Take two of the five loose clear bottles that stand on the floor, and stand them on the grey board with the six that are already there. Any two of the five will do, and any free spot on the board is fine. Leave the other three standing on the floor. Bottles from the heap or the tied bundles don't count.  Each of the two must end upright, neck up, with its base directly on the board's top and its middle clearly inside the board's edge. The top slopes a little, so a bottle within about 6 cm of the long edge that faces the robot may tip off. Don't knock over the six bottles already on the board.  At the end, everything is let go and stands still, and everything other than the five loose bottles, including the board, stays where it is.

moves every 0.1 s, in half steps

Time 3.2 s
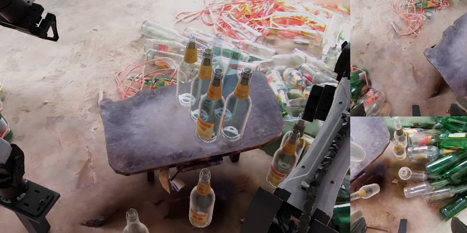C548 R580627367519589541591501458093 L420627441518589541591501458093

R494520506
R487542512504500499500
R481572519507502496500
R483580526512504492500
R491592532519508488492
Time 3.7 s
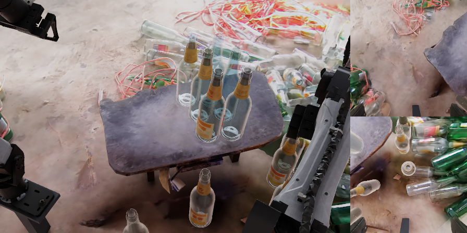C548 R575642367516591539591501459092 L420627441518589541591501458093

R501602537525510486492
R510604539529510485492
R517594541530510482500
R522578544532508482495
R524568543532508482500
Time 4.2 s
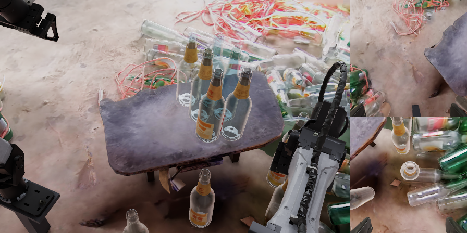C548 R573669368521588544590500456081 L420627441518589541591501458093

R522556539529506485500
R522548537527506485500
R519536536526504488500
R518532532522504489500
R515524529518504490500
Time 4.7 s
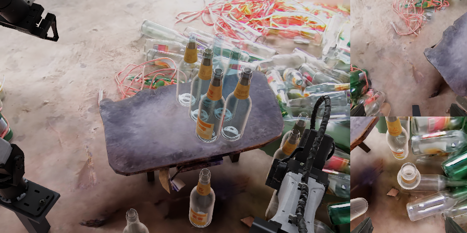C548 R574683370526583550589500454080 L420627441518589541591501458093

R515518527514502491500
R511506524513502494495
R510496520511502495500
R507490517509502495500
R505492511507502496500
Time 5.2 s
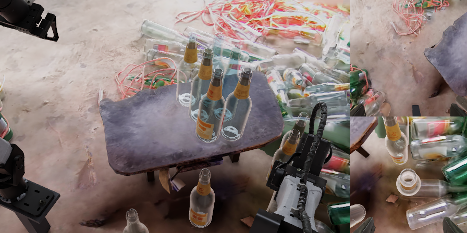C548 R576686372528580553589500454076 L420627441518589541591501458093

R503494510
R502496508
R502496506
R503498503
hold
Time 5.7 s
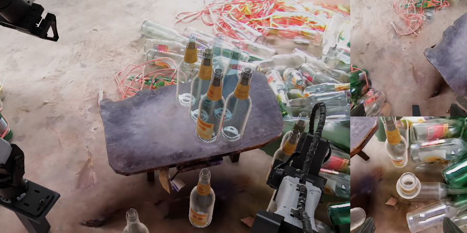C548 R576685373529579554588500453075 L420627441518589541591501458093

hold
hold
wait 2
R505518511
R511536524
R520554538500500500492
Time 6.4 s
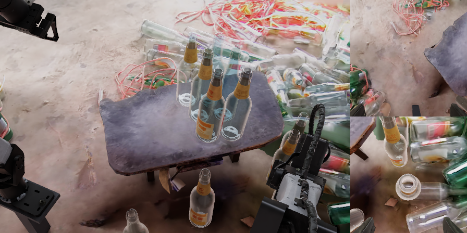C548 R577688374529580553588500453075 L420627441518589541591501458093

R525556549502500499492
R530546556508500498489
R530536558511500495492
R530522556513500494491
R529514554513500494495
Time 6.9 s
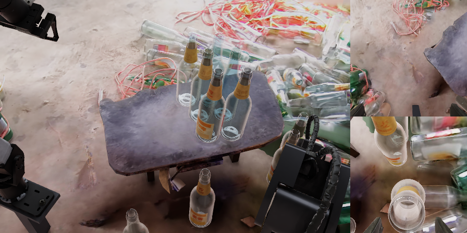C548 R580703380527583550588500453058 L420627441518589541591501458093

R525506549513500494500
R525500547513500494500
R520492538511500495500
R515486529509500495500
R511484522507500496500
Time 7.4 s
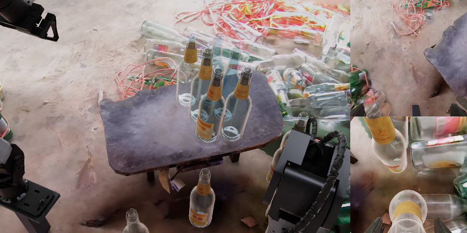C548 R582706384528581552588500453057 L420627441518589541591501458093

R510486518506500498500
R509488516
R507488515
R505492511
R501498504
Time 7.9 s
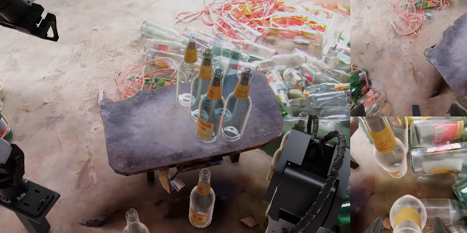C548 R583704386529579554588500453057 L420627441518589541591501458093

hold
hold
R500502500500500500460
R502500499500500500460
R502500499500500500463
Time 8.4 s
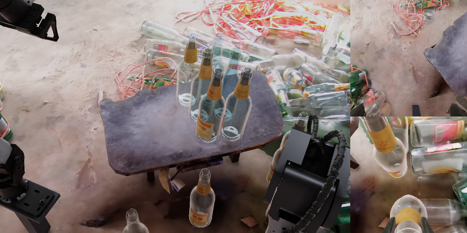C548 R583704386529579554588500453028 L420627441518589541591501458093

R502500499500500500473
R500500500500500500473
R500500500500498500473
R500478500
R501456502
R498420501
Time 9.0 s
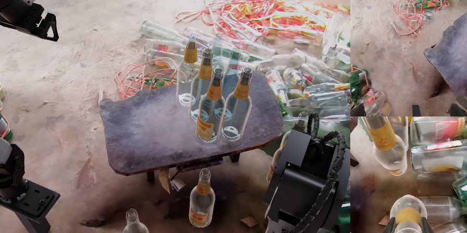C548 R582703385527581551588500453028 L420627441518589541591501458093

R501384504
R507342515509500495490
R508320519511500495490
R504314511507498496490
R499322498
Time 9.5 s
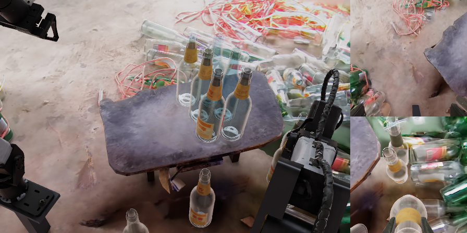C548 R584675388529579554588500453028 L420627441518589541591501458093

R496330499500494500490
R493334504499490502490
R494340529501484502490
R498346555502482501490
R503390593502478501490
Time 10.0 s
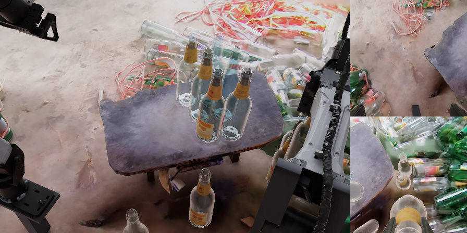C548 R586643396526579556590501457028 L420627441518589541591501458093

R505426618502478501490
R488460638504474501490
R476474647507474502490
R458472643511476501490
R447474635511478501490
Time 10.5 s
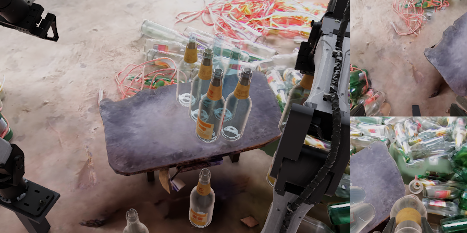C548 R586640425517580558595501470028 L420627441518589541591501458093

R437474616511480501490
R436474603509484501490
R441478587509488503490
R448476577511492501490
R458482561513494500490
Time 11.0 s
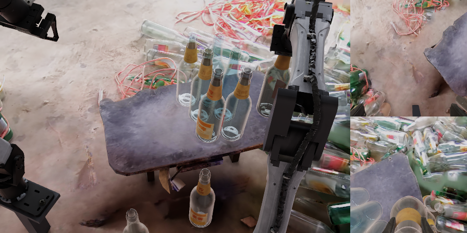C548 R574643445509580559598503480028 L420627441518589541591501458093

R467486550512496498490
R479490534512498498490
R489490526514500498490
R496476520516500497490
R500466519518500497490
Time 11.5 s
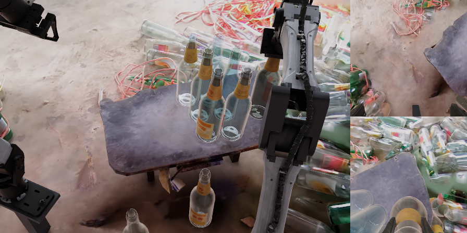C548 R570649449507581558598504482028 L420627441518589541591501458093

R498458513516500497490
R497458511516500497490
R499458511516500497490
R499458511516500497490
R499460511515500495490
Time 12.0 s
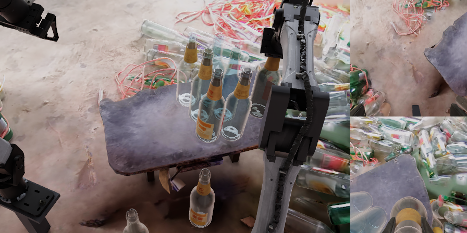C548 R571649450507580559598504482028 L420627441518589541591501458093

R498460507513500496490
R497462503510500497490
R498464501508500500490
R499468498508500500490
R499472498506500498490
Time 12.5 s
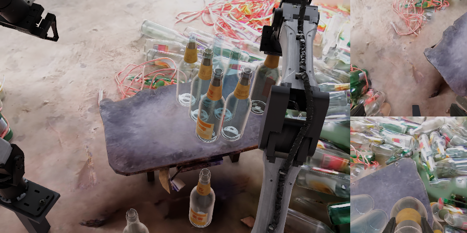C548 R570646451508578562598504482028 L420627441518589541591501458093

R502478499
R502490501
hold
R501508502
R500510500
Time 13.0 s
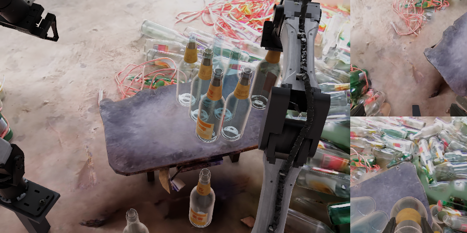C548 R570643451508576564598504482028 L420627441518589541591501458093

R500510500
R500514500
R500514500
R500514500
R500512500
R500512500
R500520500
R500528500
R500536500
R500538500
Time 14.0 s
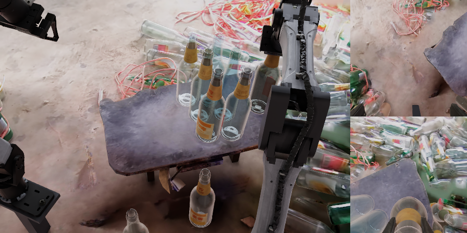C548 R570648451508578562598504482028 L420627441518589541591501458093

R501520502
R501506504506500500490
R500510500
R500514500
R502514499
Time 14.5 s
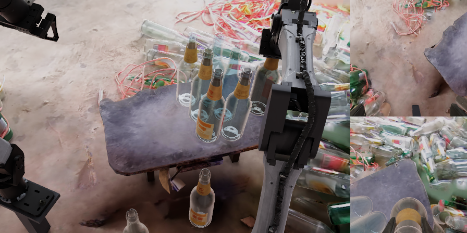C548 R570649451508577564598504482028 L420627441518589541591501458093

R502514499
R501514498
R501514498
R501514496
R501514496
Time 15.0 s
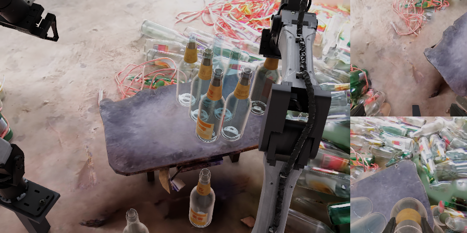C548 R570649451508576564598504482028 L420627441518589541591501458093

R501514496
R501514498
R501512498
R501512498
R499512498
R499512498
R499512498
R499512498
R499512498
R499512498
R499510498
R499510498
R499510498
R499510498
R499510498498500501519
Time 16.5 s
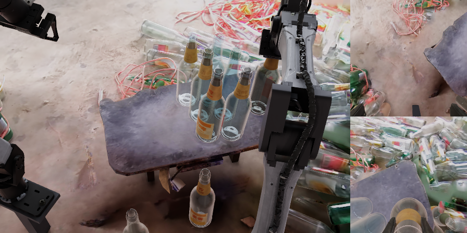C548 R570649451509576565598504482028 L420627441518589541591501458093

R499510498498500501519
R499510496498500501517
hold
R500496500
R500494500
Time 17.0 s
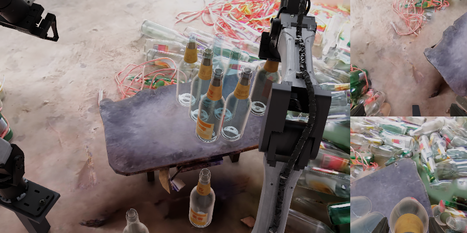C548 R570651451508577564598504482045 L420627441518589541591501458093

R500494500
R500494500
R500494500
R500494500
R500494500
R500494500
R500494500
R500494500
R500494500
R500494500
R500496500
R500494500
R500496500
R495480485500500500514 L509512481499506498500
R493466469500500500514 L517522461501512498500
R489444445500500500531 L531536430503522495500
R485428425500500500524 L542536412508532491500
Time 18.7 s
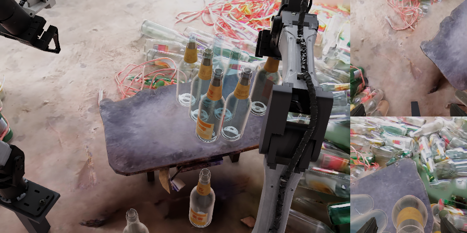C548 R569646448508576565598504482076 L422633434520590538588500453093

R483426417498500501515 L554544396510544486500
R483438417 L560552388512552484500
R485460425492500500500 L565558384511560482494
R485480431488500502500 L567558385511564482494
R488494441486500502500 L567556390511566480494
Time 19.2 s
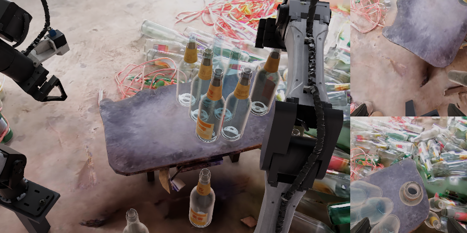C548 R567629435509573568598504483085 L432646409540586531566496425088

R490498449486500502500 L565554390511564480500
R495506462488500502500 L563552393508562479500
R496510474490500501500 L563550393508562479500
R497512482492500500500 L562554395506556479494
R498510486494500500500 L561556398506552479494
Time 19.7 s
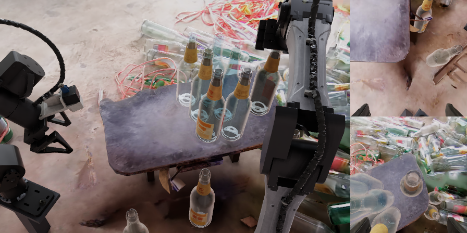C548 R566628431509575566598504483085 L443661383558581507519495402082

R498510488 L562556410506542479495
R500508487 L568552421506534477500
R500508487 L570548437505526475500
R500508492 L574544442503522474500
R501506496 L574540454503516476500
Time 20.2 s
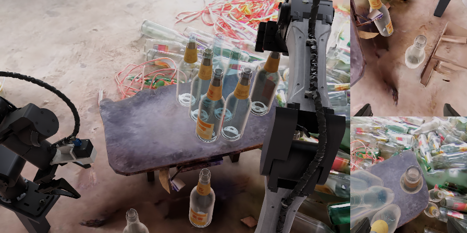C548 R566629430508576564598504483085 L451677365562578490487497401079

L573536459501516477500
L567528467499514477500
L563522474499512477500
L556512479500510479500
L549508481499508482500
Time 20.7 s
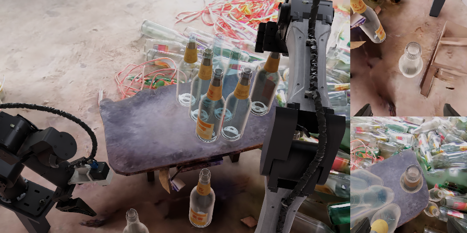C548 R566629430508576564598504483085 L459687361563576487481499402079

L537494484499504484500
L528488487498504486500
L518486490498504488500
L513488496499502490500
L508492498500502494500
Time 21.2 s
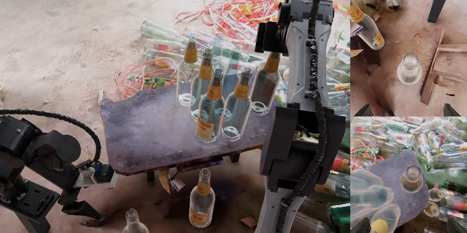C548 R566629430508576564598504483085 L463687359566573485479499402079

L506496498
L504496499
L504498499
hold
hold
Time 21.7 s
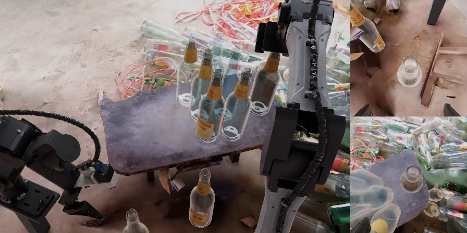C548 R566629430508576564598504483085 L463687359568572485478500402079

hold
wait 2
L513516496
L529532491
L546548488500500500488
L558552484499500496488
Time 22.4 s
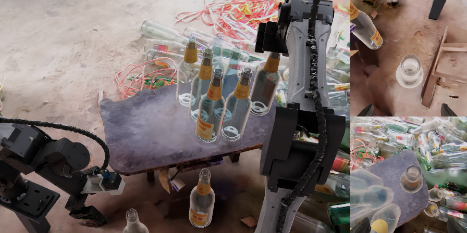C548 R566629430508576564598504483085 L466695358563576486478500402071

L568536481496500489487
L573520480495500483492
L571508480494500481491
L566504482495500483495
L562494483495500483500
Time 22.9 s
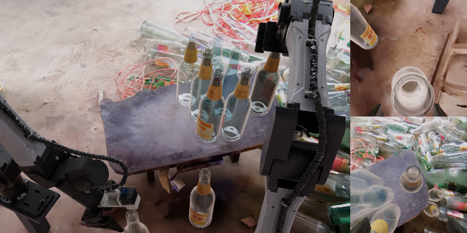C548 R566629430508576564598504483085 L473706356562577486478500402056

L560490484495500483500
L546484486495500485500
L534484489496500489500
L524482490497500490500
L520486492498500494500
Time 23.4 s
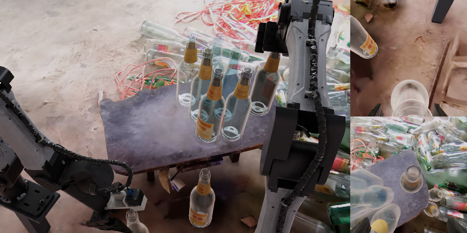C548 R566629430508576564598504483085 L477705355566573485478500402056

L517490493
L515490495
L511494496
L506498498
hold
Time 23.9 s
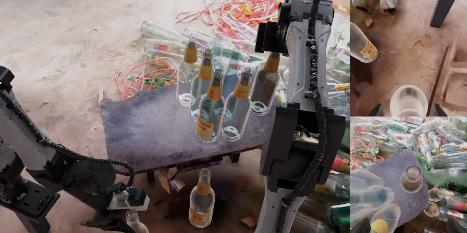C548 R566629430508576564598504483085 L480704354568572485478500403056

hold
hold
hold
L500500500500500500460
L498500501500500500460
L498500501500500500463
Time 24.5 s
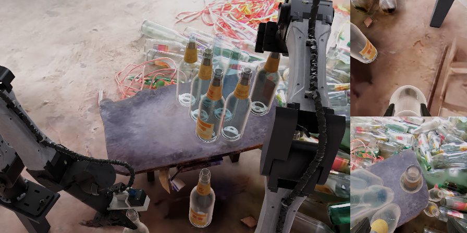C548 R566629430508576564598504483085 L480704354568572484477500403028

L498500501500500500472
L498500501500500500473
L498500501500500500473
L498478501
L498456501
L500418500
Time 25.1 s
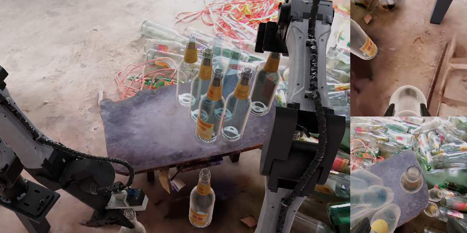C548 R566629430508576564598504483085 L477703355565575485477500403028

L510384497
L522342495497500490490
L522322495497500490490
L510318499498498494490
L499324504
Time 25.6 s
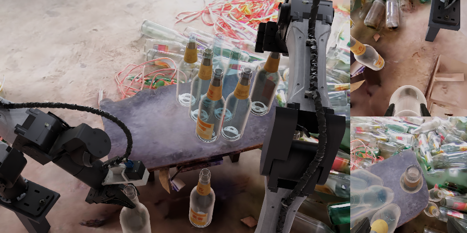C548 R566629430508576564598504483085 L481673354568572484477500403028

L491334524501484502490
L488336541503472503490
L487346579504460501490
L488354610503450497490
L490386645505444496490
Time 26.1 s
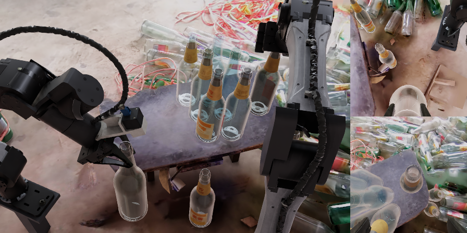C548 R566629430508576564598504483085 L481644364568573496495500400028

L488412665508440498490
L490442671508442498490
L493460667508444498490
L499466659508450493490
L502464650512454490490
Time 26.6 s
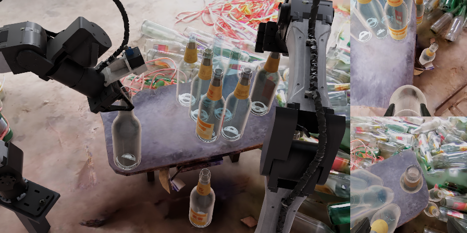C548 R566629430508576564598504483085 L478640397558578524536502407028

L509460637512462486490
L511454632514466483490
L516454621516474483490
L520454613517478480490
L522462594517484480490
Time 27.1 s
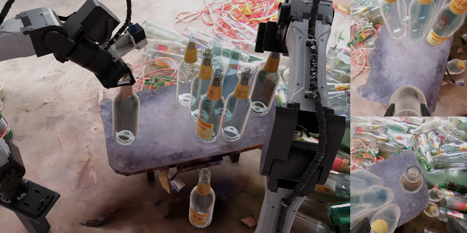C548 R566629430508576564598504483085 L476643419548579537556504417028

L521468583517488480490
L523474562517492480490
L521480548517494480490
L520480531516496483490
L516478524512498486490
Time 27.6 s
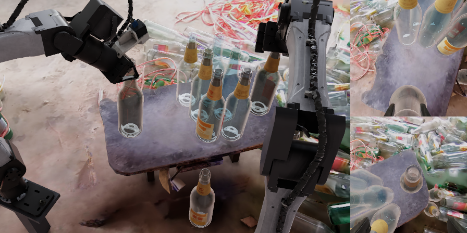C548 R566629430508576564598504483085 L477646426548577541560505420028

L513468523512498486490
L513466523512498486490
L511466524512498486490
L511466524513498488490
L510468520513498488490
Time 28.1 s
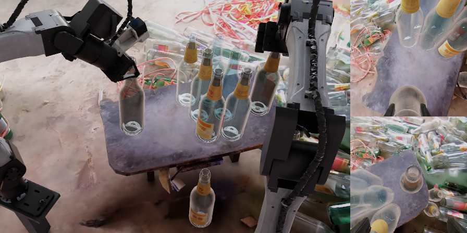C548 R566629430508576564598504483085 L478645428550575543561505421028

L510472514510500491490
L507478508508500493490
L502484506505500496490
L499488504
L498490501
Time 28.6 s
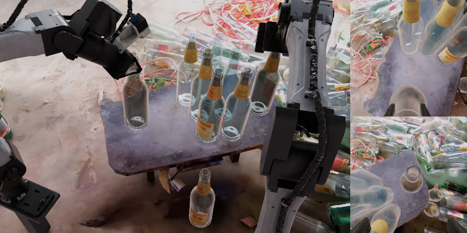C548 R566629430508576564598504483085 L479643429552573545561506421028

L498490501
L500490500
L499492498
L499492498
L499492498
L500494500
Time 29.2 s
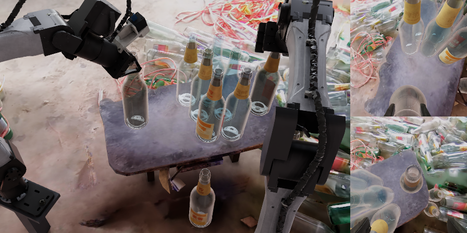C548 R566629430508576564598504483085 L479642429552572546561506421028

hold
hold
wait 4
L499512498
L499520498
L499528498
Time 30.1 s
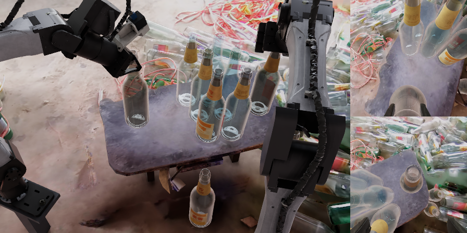C548 R566629430508576564598504483085 L479642429553572546561506421028

L499536498
L498542499
L498540499
L499532498
L500524500
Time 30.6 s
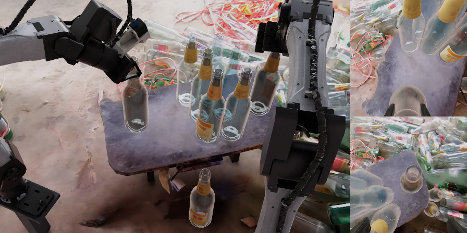C548 R566629430508576564598504483085 L479646429552573545561506421028

L500518500501500498519
L500516500501500498519
L498518499500500500517
L491538492494500508500
L486558490488500516500
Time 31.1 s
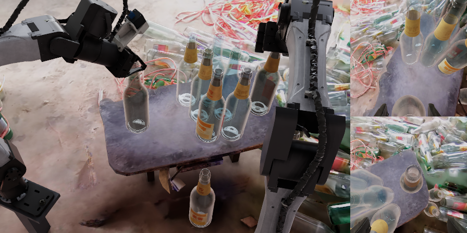C548 R566629430508576564598504483085 L481640431558565550562505422045

L486564488487500519500
L486564488486500517500
L486556490488500516500
L491540490491500511500
L494520495494500506500
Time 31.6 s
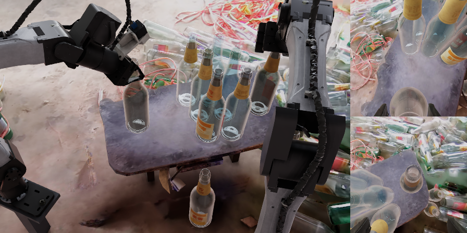C548 R566629430508576564598504483085 L479648430553571547562506421045

L499506496
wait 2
L502496499
L502496499
L502496499
L502496501
L502496501
hold
L501496502
hold
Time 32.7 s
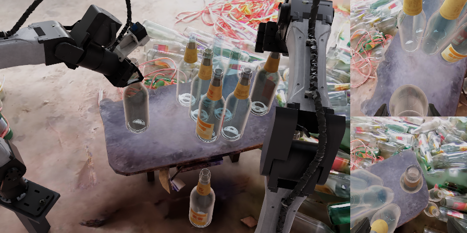C548 R566629430508576564598504483085 L478649429552572546562506421045

L489482491502500499514
L476466482502500499514
L457444469502500499531
L443420457503500497524
L440410454503500495515
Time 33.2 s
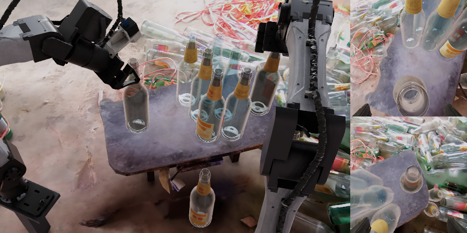C548 R566629430508576564598504483085 L473642426552572546562506422082

L435420453
L440440456
L445456458
L453464462497502505500
L458468467
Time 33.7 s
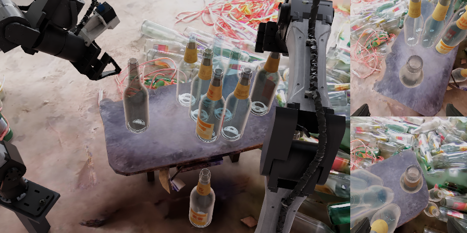C548 R566629430508576564598504483085 L464630420553571547562505422084

L471478475
L482486482
L490492488
L493492490
L495488491
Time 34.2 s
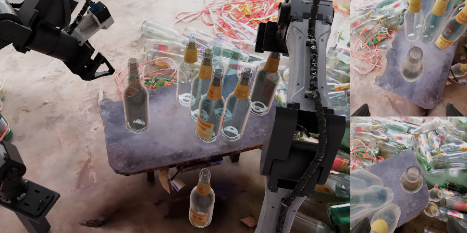C548 R566629430508576564598504483085 L461629417552573546562505422084

L498488492
L499488496
L500494500
hold
hold
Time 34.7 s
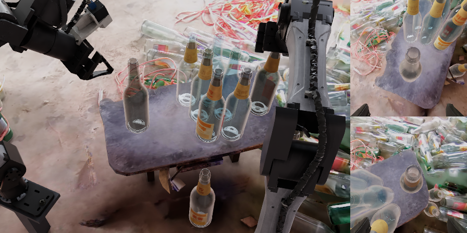C548 R566629430508576564598504483085 L461628417553571546561505421084

hold
hold
hold
hold
hold
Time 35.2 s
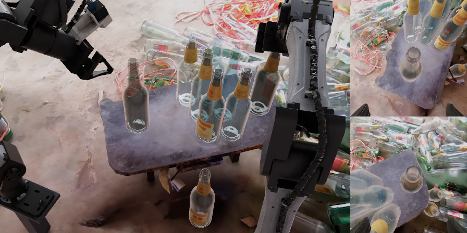C548 R566629430508576564598504483085 L461628417553571546562505421084

hold
hold
hold
hold
hold
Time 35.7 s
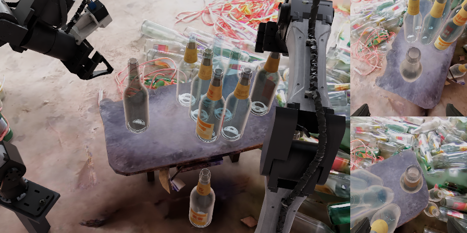C548 R566629430508576564598504483085 L461627417553571546562505421084

done
